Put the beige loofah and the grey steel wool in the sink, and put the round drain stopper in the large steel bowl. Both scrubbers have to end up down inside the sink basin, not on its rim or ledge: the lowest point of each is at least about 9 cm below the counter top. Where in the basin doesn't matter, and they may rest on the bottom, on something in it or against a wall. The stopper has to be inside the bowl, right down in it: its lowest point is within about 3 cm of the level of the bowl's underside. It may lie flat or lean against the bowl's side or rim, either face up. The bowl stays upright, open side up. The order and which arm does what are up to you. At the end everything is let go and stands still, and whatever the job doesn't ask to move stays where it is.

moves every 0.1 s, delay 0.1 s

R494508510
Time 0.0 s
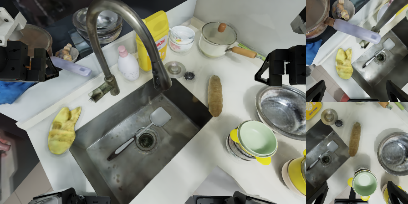C560 R569565305501589546600500497093 L433564308500589545600501499093

R488516519499499500500
R482524529499498500500
R482526535499499500500
R484525536500500500500
R484523536
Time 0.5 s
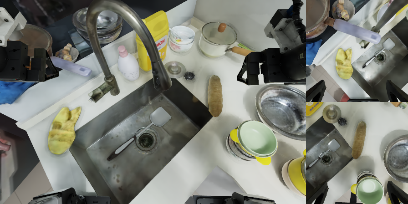C560 R562574313499591542600500502093 L433564308500589545600501499093

R483522536502500500500
R482523537
R482524538502500500500
R482526538501500500500
R482525538
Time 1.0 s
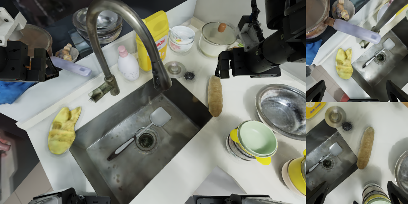C560 R555584326498591541600500505093 L433564308500589545600501499093

R481525537501500500500
R481524537502500500500
R480523537502499500500
R480521539
R480519540503499500500
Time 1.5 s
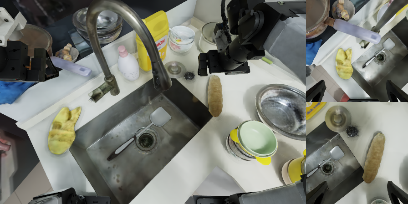C560 R548597337497593538600500508093 L433564308500589545600501499093

R480517541504499500500
R479517540503499500500
R479519539
R479520539502499501500
R479522538
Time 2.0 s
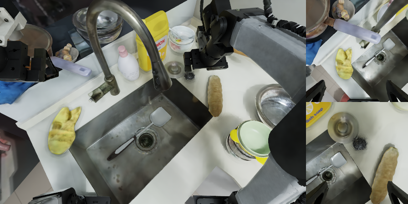C560 R540607351496593537599500511093 L433564308500589545600501499093

R479522538502499500500
R478522537502498500500
R478522535
R481521532501499500500
R484519527
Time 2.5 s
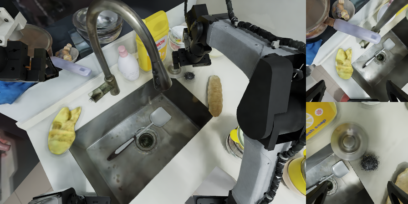C560 R532617364495593537599500514093 L433564308500589545600501499093

R487516522500500500500
R490514516
R492512512
R494512508
R494512506
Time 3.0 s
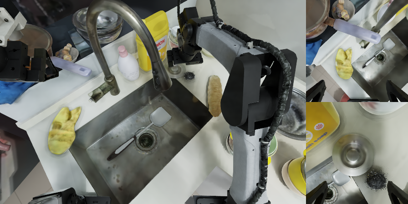C560 R529622371495592538599500514093 L433564308500589545600501499093

R494511506
R494511507499500500500
R494511507
R494510507
R495508504
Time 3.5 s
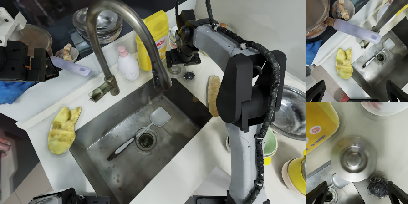C560 R528625373495593538599500514093 L433564308500589545600501499093

R495506503
R496504501
R496504501
R496504501
R496504501
R497504501
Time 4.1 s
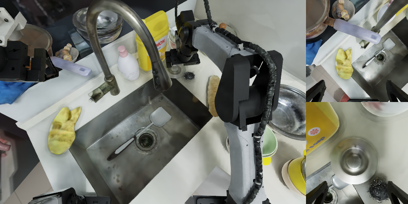C560 R528626373495592538599500515093 L433564308500589545600501499093

R498504500
R500502499
hold
hold
hold
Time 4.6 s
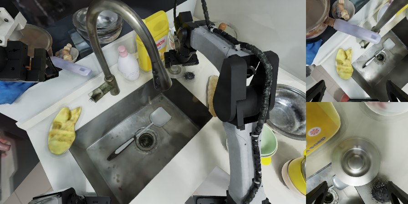C560 R527627373495593537599500515093 L433564308500589545600501499093

hold
R498503502501507500494
R496506504502514500494
R495515509503517500488
R494523514504517500488
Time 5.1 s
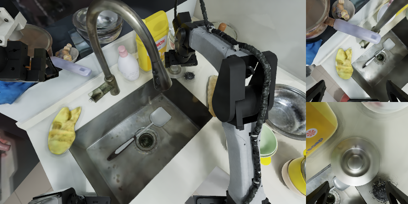C560 R526628373499593537600499506084 L433564308500589545600501499093

R497523516504513500488
R501519515504509500488
R503511514504506500488
R502505514504503500488
R501503513504502500488
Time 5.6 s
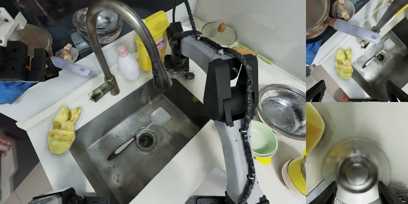C560 R525637376503593538600498495061 L433564308500589545600501499093

R502505510503501500488
R502504507502501500488
R502503506502501500490
R503503505502501500494
R503502504
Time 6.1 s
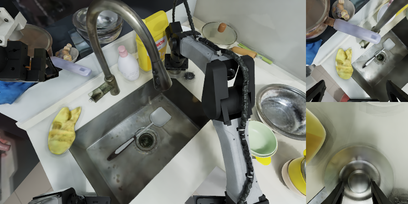C560 R525637378503592539600499495043 L433564308500589545600501499093

R503503503
R503503503
R503503502
R502504500500501500494
R501504498499500500494
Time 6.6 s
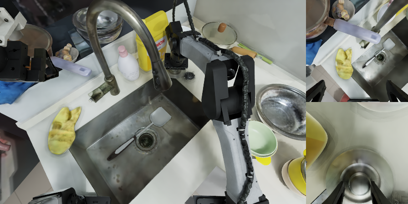C560 R525637379503591541600499494040 L433564308500589545600501499093

R501504498499500500488
R501503498499500500488
R500503498499500500488
R500503497499500500488
R500502497499500500494
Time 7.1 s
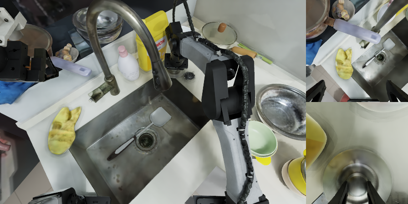C560 R525637380503591541600499494032 L433564308500589545600501499093

R500502497499500500494
R500490495499499500494
R501478494500499500504
R501465493501499501500
R501452492502499501500
R501453494503499501500
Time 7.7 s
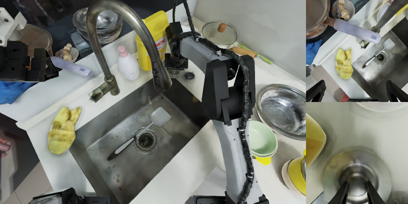C560 R525637378504592540600498494032 L433564308500589545600501499093

R499454499505499502500
R498458503506499502500
R498463503506499502500
R498465504506499502500
R497465505507499502500
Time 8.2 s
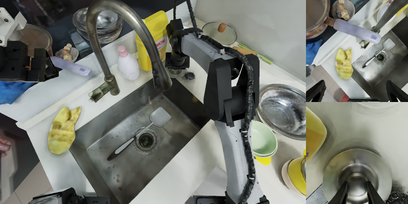C560 R526634376504592539600498494032 L433564308500589545600501499093

R497467505506499502500
R498476504505499501500
R499489503
R499499502
R499503502
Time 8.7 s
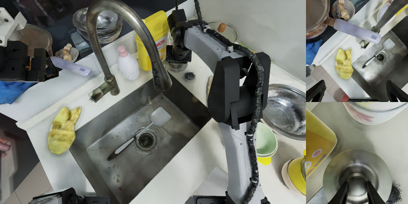C560 R525625377503590544600500494032 L433564308500589545600501499093

R499503502
R499503502
R500504501
R500505500
R500506500
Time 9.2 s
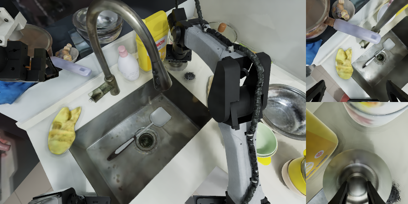C560 R525624378503589545600500495032 L433564308500589545600501499093

R500506500
R500506500
R500506500
R511499493499502500500
R523492486499504500500
R533489478499507500500
R541476477501509501500
R542464482506510502500
R529465491508507502500
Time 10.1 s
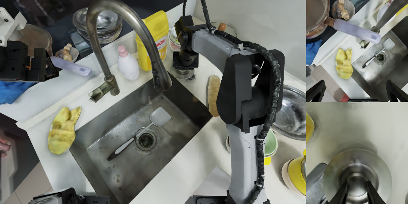C560 R536626369507592538599498488032 L433564308500589545600501499093

R527471489507507502500
R529479485505507502500
R535483478503509501500
R531482483504508501500
R531478485505508501500
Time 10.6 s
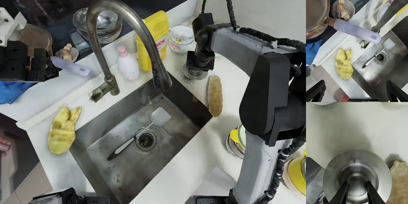C560 R549621362509592538598498480032 L433564308500589545600501499093

R531478484505508501500
R536480479504509501500
R530482483504508501500
R531482482504508501500
R531483481504508501500
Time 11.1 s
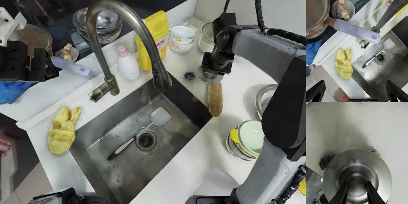C560 R561617356513592538596499471032 L433564308500589545600501499093

R535484476504508501500
R530484481504507501500
R530484481504507500500
R530485481504507500500
R534486475502507500500
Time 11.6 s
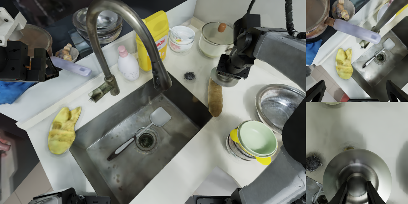C560 R573615348516591537592500461032 L433564308500589545600501499093

R529487480503506500500
R529487479503506500500
R529489476502506500500
R533489473501507500500
R528489478502506500500
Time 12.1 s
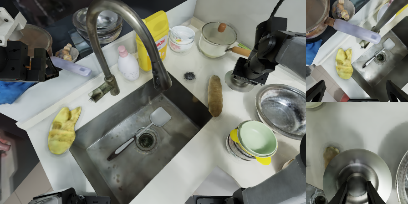C560 R586612341519591536588501452032 L433564308500589545600501499093

R528491477501506500500
R528494474501506500500
R532495471500507500500
R526494475500506500500
R526495477501506500500
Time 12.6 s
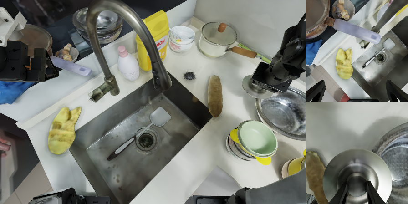C560 R601611333523591534582501443032 L433564308500589545600501499093

R526499475501506500500
R531501471500507500500
R526499477501506499500
R525503480502507499500
R525509481502507498500
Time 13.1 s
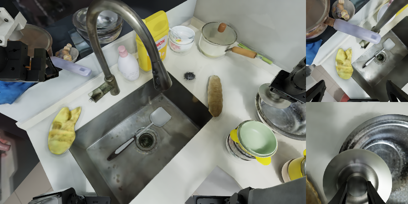C560 R612613324526592530576500435032 L433564308500589545600501499093

R529514478502509498500
R525509483502507498500
R522516487502507498500
R519522491501506498500
R517529489500506499500
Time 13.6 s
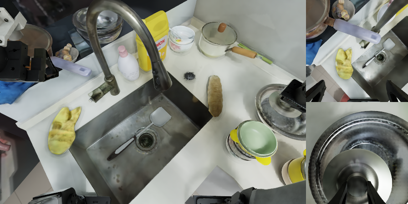C560 R621618318529591528570500428032 L433564308500589545600501499093

R514531490500505500500
R511528492500504499500
R508522496501503498500
R506517497
R506515497
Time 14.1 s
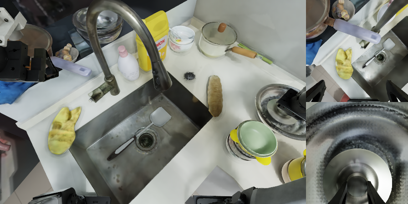C560 R624628316530592527567500426032 L433564308500589545600501499093

R505514496
R504515495
R503514494
R502514494
R502514494
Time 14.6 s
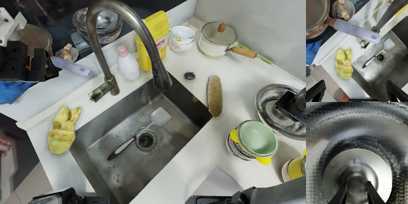C560 R625631316531591527566500425032 L433564308500589545600501499093

R501513494
R501511494499502500519
R501508494499502500519
R501507494499502500513
R501507494
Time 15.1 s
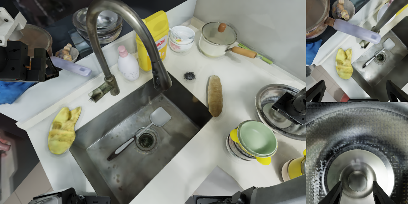C560 R625632317531591528566500425049 L433564308500589545600501499093

R500507493
R500507493
R499506495
R500503497
hold
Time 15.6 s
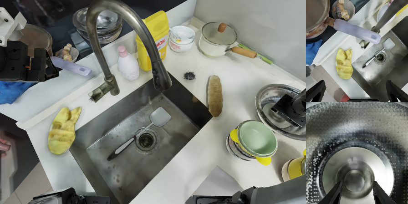C560 R625634315531591526566499424050 L433564308500589545600501499093

hold
R495487497
R490474494500499501500
R478457495498496502500
R469440498498492503500
R463441507497488505500
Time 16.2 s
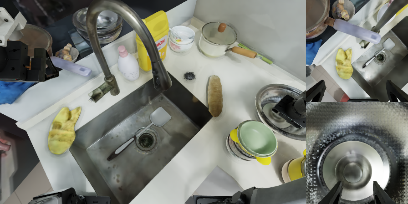C560 R622628312529593524566499425050 L433564308500589545600501499093

R457450514496485506500
R454466512493484508500
R450480510491483509513
R450485512491483509513
R451490514491483509507
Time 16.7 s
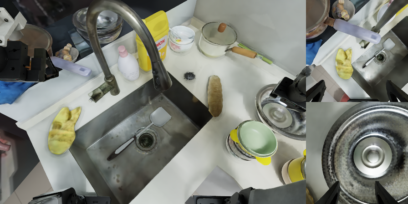C560 R609614320521595524578499437062 L433564308500589545600501499093

R450496515490484509516
R450499514489484508516
R450499514489484508509
R450499515490484507516
R451500515490484507516
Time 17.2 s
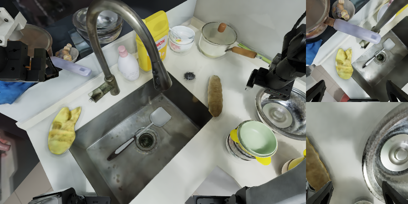C560 R592615329511598516588498453085 L433564308500589545600501499093

R451500514490484506509
R453501513490485506500
R457501510490486505500
R462500506491488505500
R468500503491489504500
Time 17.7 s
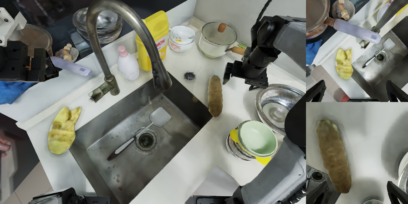C560 R577617338505599509595498469093 L433564308500589545600501499093

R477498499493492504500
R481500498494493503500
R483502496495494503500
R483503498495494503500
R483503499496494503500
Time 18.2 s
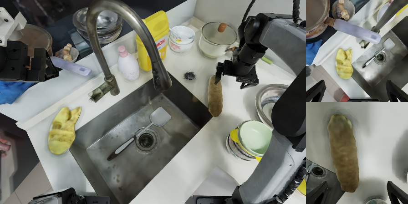C560 R572619339504600504597497474093 L433564308500589545600501499093

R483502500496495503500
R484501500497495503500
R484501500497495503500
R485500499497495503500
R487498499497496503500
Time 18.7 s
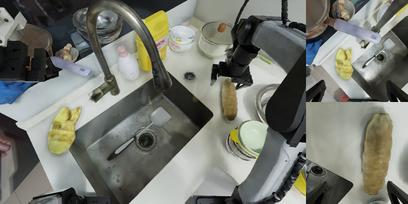C560 R569622340503600502597497477093 L433564308500589545600501499093

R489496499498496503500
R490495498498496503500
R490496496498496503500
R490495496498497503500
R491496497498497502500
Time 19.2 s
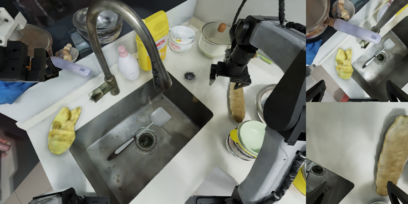C560 R568622340502600501598498479093 L433564308500589545600501499093

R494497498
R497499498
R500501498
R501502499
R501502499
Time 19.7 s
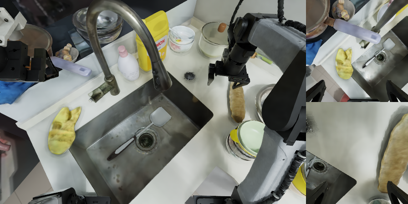C560 R566620340501600500598499481093 L433564308500589545600501499093

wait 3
R515502502499499496500
R529504504497498493500
R540509505496497490500
R549512504496496487500
R545511501496497488500
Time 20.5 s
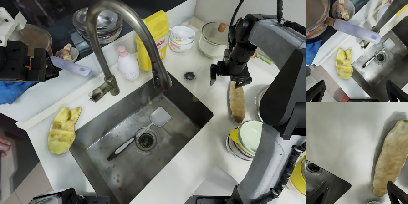C560 R574624341506600497598494484093 L433564308500589545600501499093

R539514502498496489500
R535518504499496490500
R529520504500497492500
R525524502500498493500
R519522500500499495500
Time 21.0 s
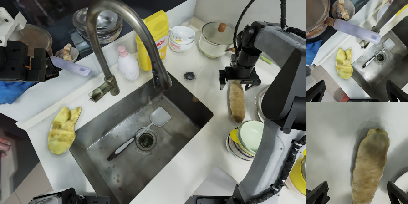C560 R584631341514599494598485488093 L433564308500589545600501499093

R515518501500499496500
R512513502501500496500
R511512502501500497500
R509509500500500497495
R509506499500501497495
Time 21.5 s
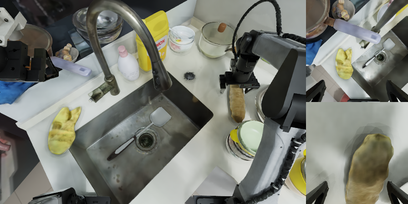C560 R586636342516599495598483489092 L433564308500589545600501499093

R508504499500501497490
R508504498500501498490
R507503498500501498491
R507503498
R506502498
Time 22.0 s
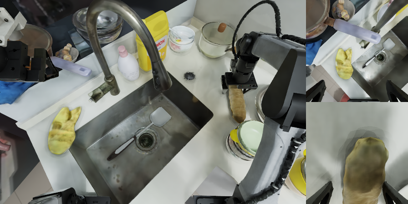C560 R587637341517598495598483489077 L433564308500589545600501499093

R504501499
R502501500
hold
R500499501500500500495
R500499501500500500495
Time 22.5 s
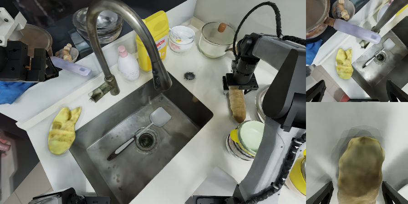C560 R588637341518598494598481488075 L433564308500589545600501499093

R500499501500500500490
R500499500500500500490
R500499500500500500490
R500499500500500500490
R499499500500500500490
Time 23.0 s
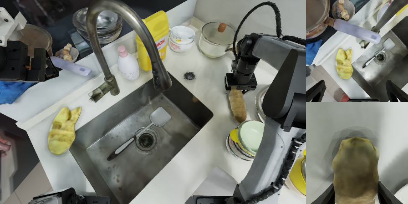C560 R588637341518598494598481488059 L433564308500589545600501499093

R499499500500500500490
R500499501500500500490
R500499500500500500490
R499499500500500500490
R500499500500500500490
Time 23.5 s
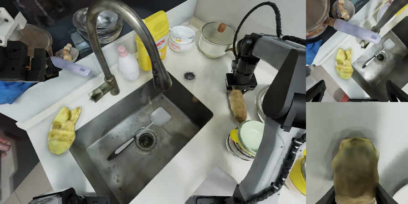C560 R588637341518598494598481488053 L433564308500589545600501499093

R500499500500500500495
R500499500500500500495
R499492502500500500495
R498485503500499500505
R496476505500499499500
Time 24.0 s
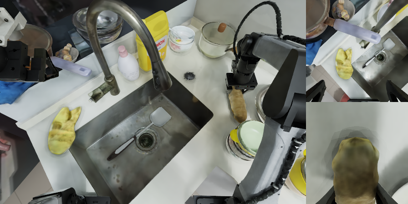C560 R589635342518598495598481488053 L433564308500589545600501499093

R495472504
R494471502499499498500
R492473501
R491485498497499499500
R493493496
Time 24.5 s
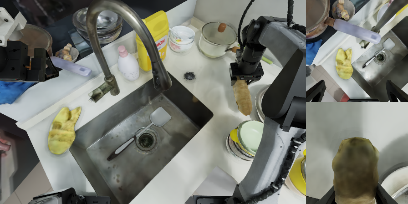C560 R588624345520598498597480489053 L433564308500589545600501499093

R495501494497500500500
R497503495
R497503497
R497503497
R497503498
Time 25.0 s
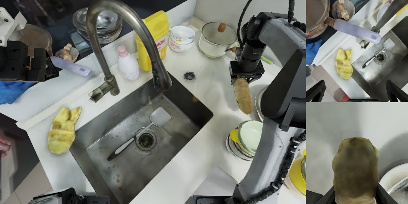C560 R588623345520598496597479490053 L433564308500589545600501499093

R497503498
R498503498
R499503498
hold
hold
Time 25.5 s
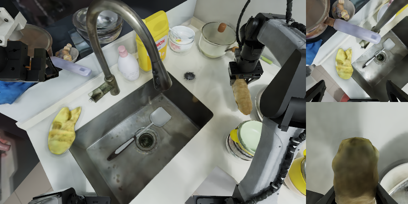C560 R587624344520598495597479490053 L433564308500589545600501499093

hold
hold
R487494499503503503500
R474488497505507506500
R461484494509510509500
R453476496514511511500
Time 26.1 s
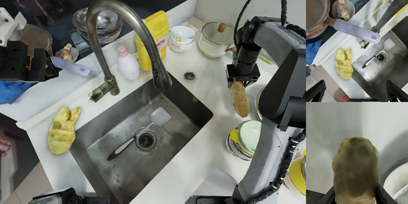C560 R582627341518598491597481486053 L433564308500589545600501499093

R453470497518512511500
R456470498520513511500
R458475495520513511500
R458479493519512511500
R468481500517509509500
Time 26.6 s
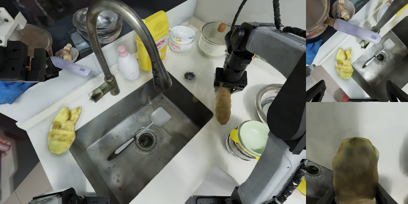C560 R565623332507600501596493472053 L433564308500589545600501499093

R469480500517508508500
R469482495517508508500
R465483486517508509500
R471481493516506508500
R471480496517506508500
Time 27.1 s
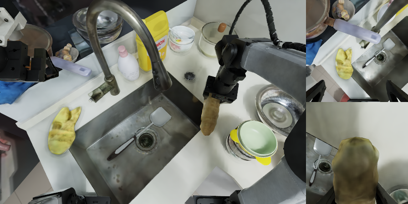C560 R553622322502600509593502464053 L433564308500589545600501499093

R471483495517506508500
R466486485516506508500
R472484492514505508500
R472484494515505508500
R471487493515506508500
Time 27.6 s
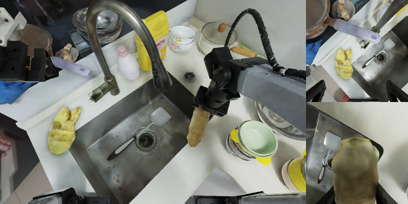C560 R544621314497598520591511460053 L433564308500589545600501499093

R466490484515505507500
R473487492513505506500
R473488496513506506500
R472492496513507506500
R467496488513506505500
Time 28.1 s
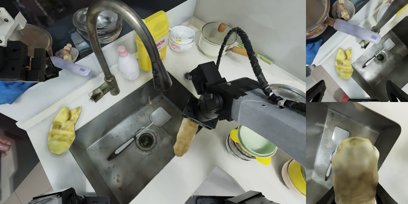C560 R532623305494596527589517458053 L433564308500589545600501499093

R473493494512505505500
R473494500511506505500
R471499502510507505500
R465505496509506505500
R472504498508505505500
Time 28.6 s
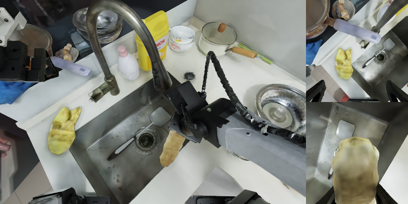C560 R520626297493595531589520459053 L433564308500589545600501499093

R474509503506505504500
R472513506505504503500
R467520505503503502500
R472513505503502503500
R474513509503501504500
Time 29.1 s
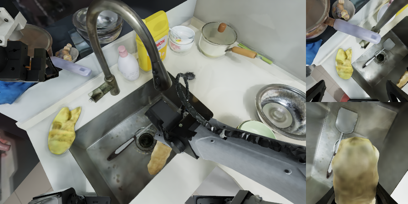C560 R512637292496596528589516457053 L433564308500589545600501499093

R473516513502500504500
R469524512500498503500
R472515512501498503500
R471515513501496504500
R471518513500494505500
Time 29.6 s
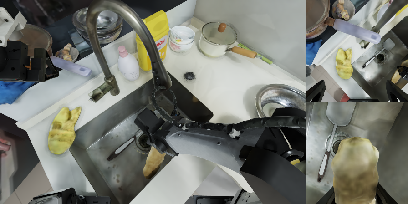C560 R507648292501597523590510458053 L433564308500589545600501499093

R470528511497493503500
R476521508498493503500
R476522507497492503500
R477524508497490503500
R477533507496489502500
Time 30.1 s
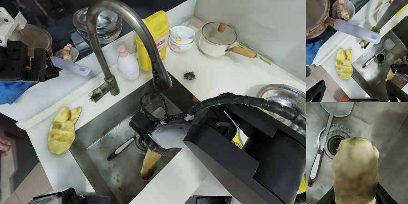C560 R503661292503599515593503463053 L433564308500589545600501499093

R481524506497490502500
R482523505497491502500
R481522507498491503500
R481525507498491503500
R486524504499492502500
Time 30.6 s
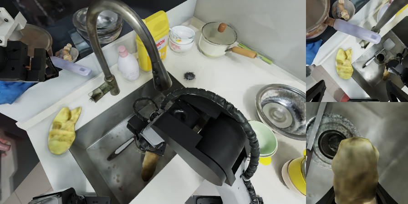C560 R500675292506599508596497471053 L433564308500589545600501499093

R487519504500494503500
R485514506501495504500
R485509508501496504500
R485507508501496505500
R487506507501496504500
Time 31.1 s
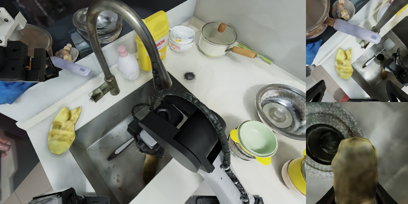C560 R500682291507600507597495475053 L433564308500589545600501499093

R488507506501497504500
R489505506501497504500
R489505506501497504500
R488505506501497504500
R488505506501498504500
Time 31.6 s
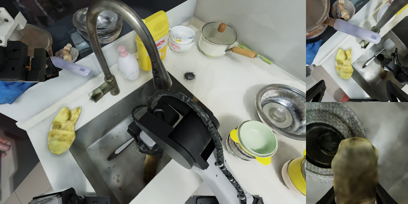C560 R499685291507600506597495476053 L433564308500589545600501499093

R489503506501498504530
R490501506501498504530
R490499505501498504518
R490499505501498504500
R490499505501498503500
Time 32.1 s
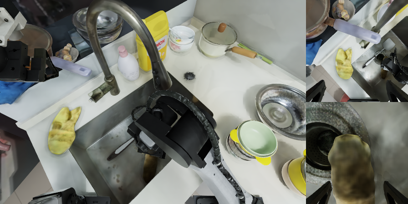C560 R499686291506600506597496476082 L433564308500589545600501499093

R492499505501499503500
R494499503
R498500501
hold
hold
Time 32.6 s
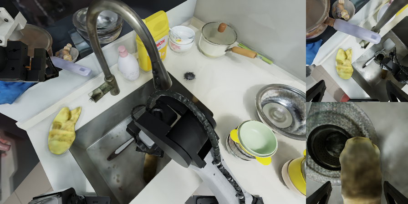C560 R497686293503600507597499477082 L433564308500589545600501499093

R502485501500499500500
R504471502500499501500
R514465511502497504500
R520461521504495507500
R525466528504494508500
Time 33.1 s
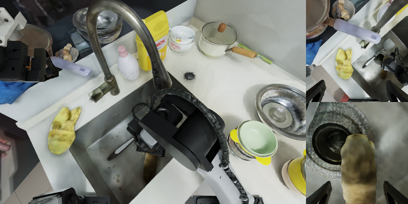C560 R499679294500600508598501480082 L433564308500589545600501499093

R527475533505493509500
R525480533505490510500
R525482534506489511500
R514484527506490509500
R513478527506490509500
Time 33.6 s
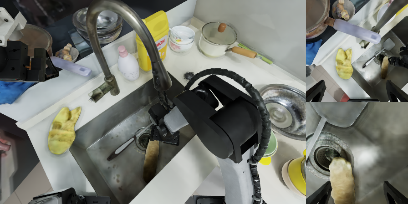C560 R513674305491599510598510485082 L433564308500589545600501499093

R514473528506490509500
R519468531506490509500
R516474525505493507500
R516464526505492505500
R518453528505490504500
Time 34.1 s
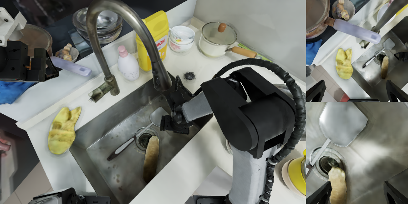C560 R520668314483598513598518494082 L433564308500589545600501499093

R518437535505491503505
R521428540506492501505
R518429536504493498506
R516433528501493495500
R518439527499495493505
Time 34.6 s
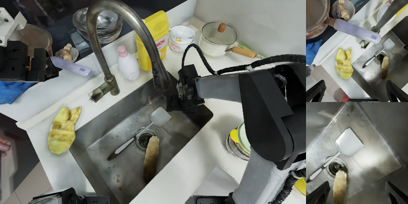C560 R526645331480596519598519504090 L433564308500589545600501499093

R523442530498496491500
R526453530498497490500
R527469527496498490500
R527484519494498490500
R521495507493499492500
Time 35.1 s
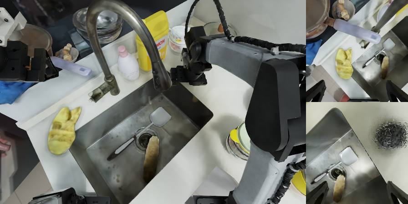C560 R531626349487597522599511509092 L433564308500589545600501499093

R521493511495499493500
R521490515497499494500
R521488522499499494500
R521490519499500494500
R516493509498500495500
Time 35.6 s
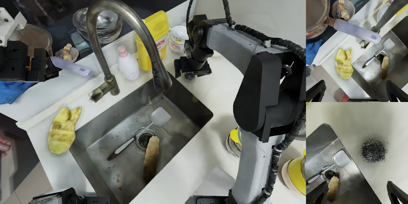C560 R536623357493598521599505511092 L433564308500589545600501499093

R514498506498500496500
R513501505498500497500
R513501508499500497500
R513501509
R512500509
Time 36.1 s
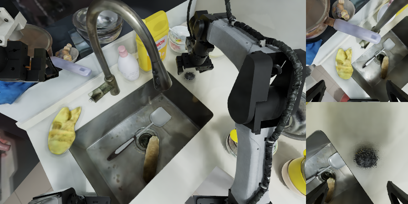C560 R539624360495598519599502513092 L433564308500589545600501499093

R511499509
R511499509500501498500
R511499506
R510499503
R508499501
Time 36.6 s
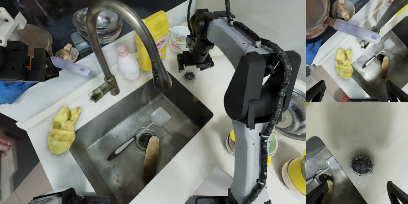C560 R540624363496598519599501513093 L433564308500589545600501499093

R508498501
R507498502
R506498502
R504499501
hold
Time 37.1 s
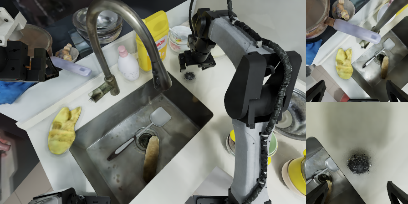C560 R542623364497598519599500512093 L433564308500589545600501499093

hold
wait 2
R500513503500500500495
R501526506500500500495
R500533508500501500492
R501537507500500500492
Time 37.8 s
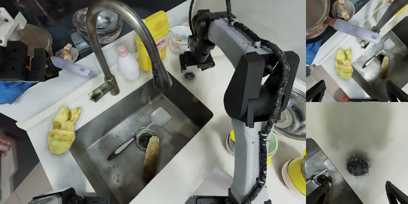C560 R542628364498598519599500512086 L433564308500589545600501499093

R501530507501501500494
R500521507
R500514507
R500512506
R500511503501500500495
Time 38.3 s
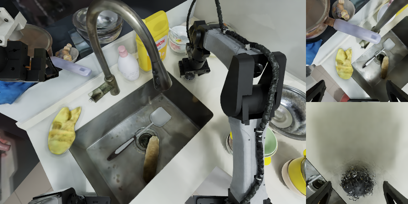C560 R542636366498598519599500512081 L433564308500589545600501499093

R501509502500500500495
R501507500500500500492
R501505500500500500492
R501503501501500500493
R501503501
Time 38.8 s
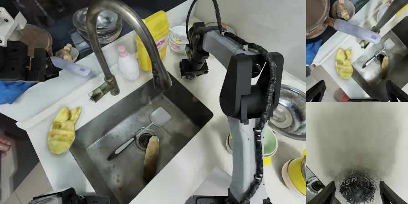C560 R542637366498598519599500512068 L433564308500589545600501499093

R501503500
hold
hold
hold
R500498500501500500495
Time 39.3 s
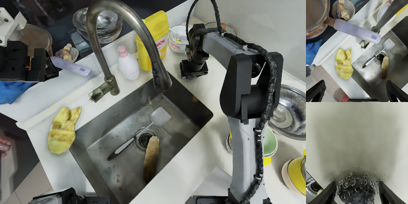C560 R542639366498598519599500512067 L433564308500589545600501499093

R500498500501500500495
R500498500500500500492
R500498499500501500492
R501499499500501500492
R500499499500501500492
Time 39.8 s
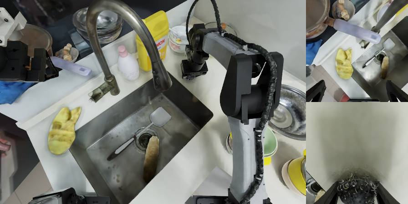C560 R542639367497598520599500512055 L433564308500589545600501499093

R500499499500500499492
R501499498499500499492
R501499498499500500492
R500499498499500500492
R500499498499500500492
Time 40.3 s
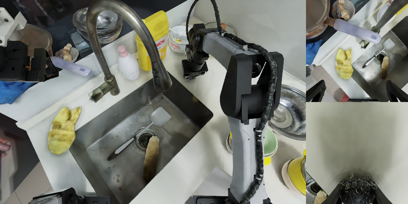C560 R542639367498598520599500512043 L433564308500589545600501499093

R500499498499500500495
R500499499499500500495
R500486499500500500506
R500474499
R499461500503500501500
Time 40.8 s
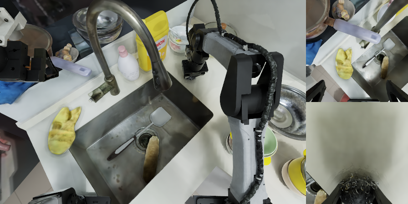C560 R543638365499599517599499512043 L433564308500589545600501499093

R498450503506500501500
R498457504506500501500
R498464506506500501500
R497475507506500502500
R497483505504500502500
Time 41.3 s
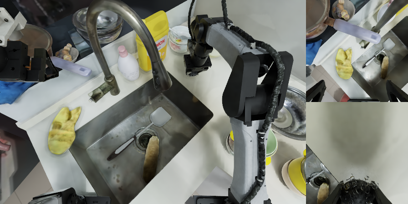C560 R543629364499598518599499512043 L433564308500589545600501499093

R497484506504500502500
R497484506505500502500
R497485507505500502500
R498487506504500501500
R498492506503500501500
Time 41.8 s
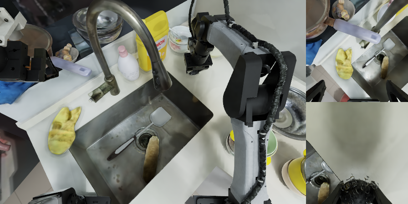C560 R543626365499598520599499512043 L433564308500589545600501499093

R499497504
hold
R499502500
R499502500
R499502500
R499502500
R499502500
R500502500
R500502500
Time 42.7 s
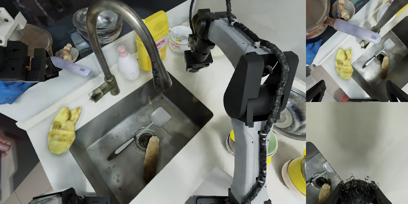C560 R542625366498598522599499512043 L433564308500589545600501499093

hold
R500502500
R500502500
R495500488500498500500
R490499476500496501500
R485502464500494501500
R482499465502493502500
R477501470504492502500
R477508472504491502500
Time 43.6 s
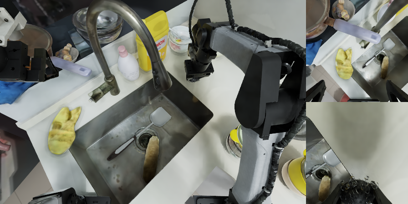C560 R540627352496598518599501515043 L433564308500589545600501499093

R479514470503490502500
R481517469503490502500
R483520470503490502500
R483522473503489502500
R484524475503489502500
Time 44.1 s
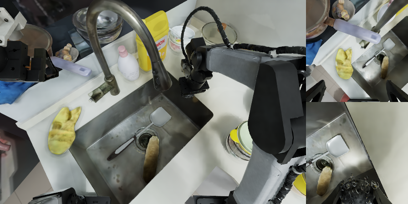C560 R534635336493598517597503524043 L433564308500589545600501499093

R487530479502489501500
R490534482502489501500
R492536485502489501500
R494540488501489500500
R494545491500489499500
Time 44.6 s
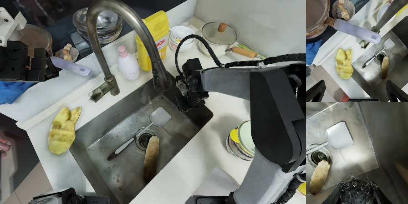C560 R533647327490598516594504533043 L433564308500589545600501499093

R494551492499489498500
R495557490497490497500
R497557489497491496500
R497553492498491496500
R499551493498492496500
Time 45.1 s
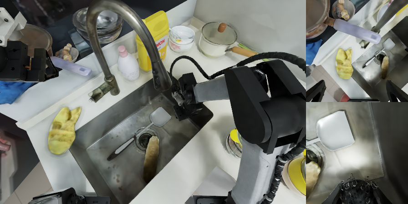C560 R531665326490599514591503541043 L433564308500589545600501499093

R500548494498493495500
R501542494498494495500
R500536495499495496500
R499529498500495497500
R499526499500496497500
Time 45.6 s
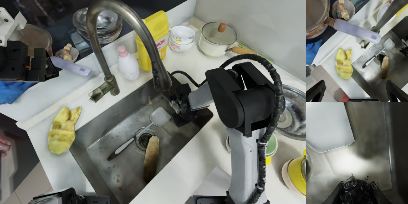C560 R532678324492599512590502544043 L433564308500589545600501499093

R499522498499496497500
R500520496499497497500
R500519494498497497500
R501520493498497497500
R501519492497497497500
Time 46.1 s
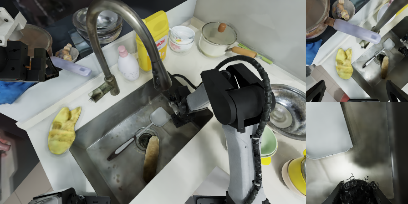C560 R531681326492599514589501545043 L433564308500589545600501499093

R501519491497497497500
R501519492497497497500
R501518492497497497500
R501516491497497497524
R501514491497497497524
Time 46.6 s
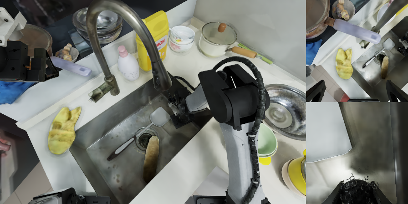C560 R531684326492599514589501545052 L433564308500589545600501499093

R501513491497497497514
R501513490497497497500
R501513490497497497500
R501511490497497497500
R501506494498498498500
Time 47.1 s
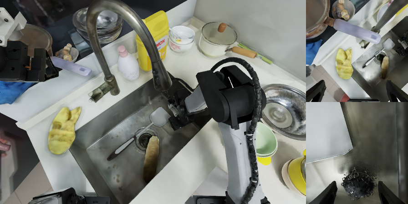C560 R531687324493599512589500546066 L433564308500589545600501499093

R501502498
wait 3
R501501498
R501501498
R501501498
hold
R501486497
R502472496
R503452494
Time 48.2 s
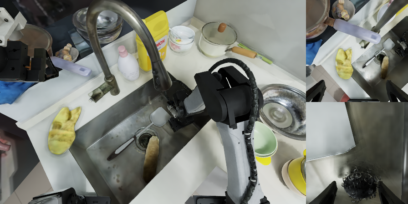C560 R532687323494599510588500547066 L433564308500589545600501499093

R503434496502500502500
R502423499503500503500
R503423497502499504500
R503427494499499503500
R505430491497500502500
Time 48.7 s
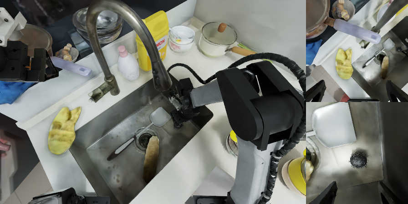C560 R532660324492598515587499549066 L433564308500589545600501499093

R501435495496500501500
R497436502497501500500
R496442503
R497448498498501499500
R500464492497502499500
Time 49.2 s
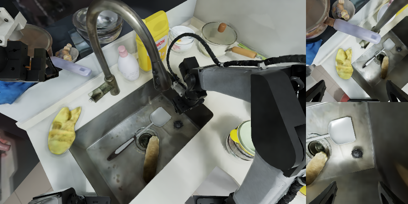C560 R531640327493599513587500549066 L433564308500589545600501499093

R500477491
R500486493
R500487497
R499487500503501501500
R498487502503501501500
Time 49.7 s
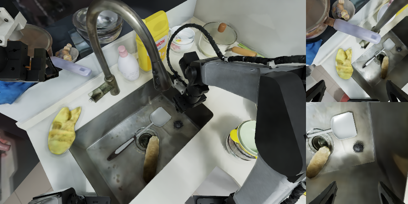C560 R532637324495599509588501548066 L433564308500589545600501499093

R498488503504501501500
R499491502
R499496502
hold
hold
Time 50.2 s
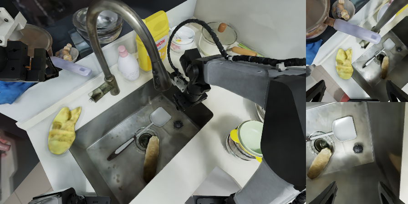C560 R531633325494599512588500547066 L433564308500589545600501499093

hold
hold
hold
hold
R501501499
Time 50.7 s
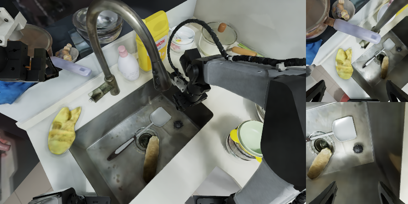C560 R531633325494599512588500547066 L433564308500589545600501499093

R501501499
R500501499
R500501499
R500501499
hold
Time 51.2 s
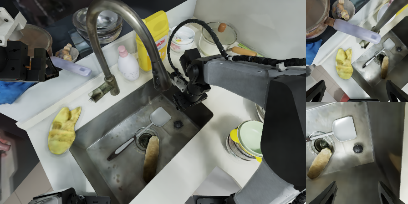C560 R531633325494599512588500547066 L433564308500589545600501499093

hold
hold
hold
hold
hold
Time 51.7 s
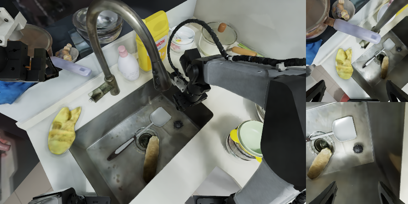C560 R531633325494599512588500547066 L433564308500589545600501499093

done
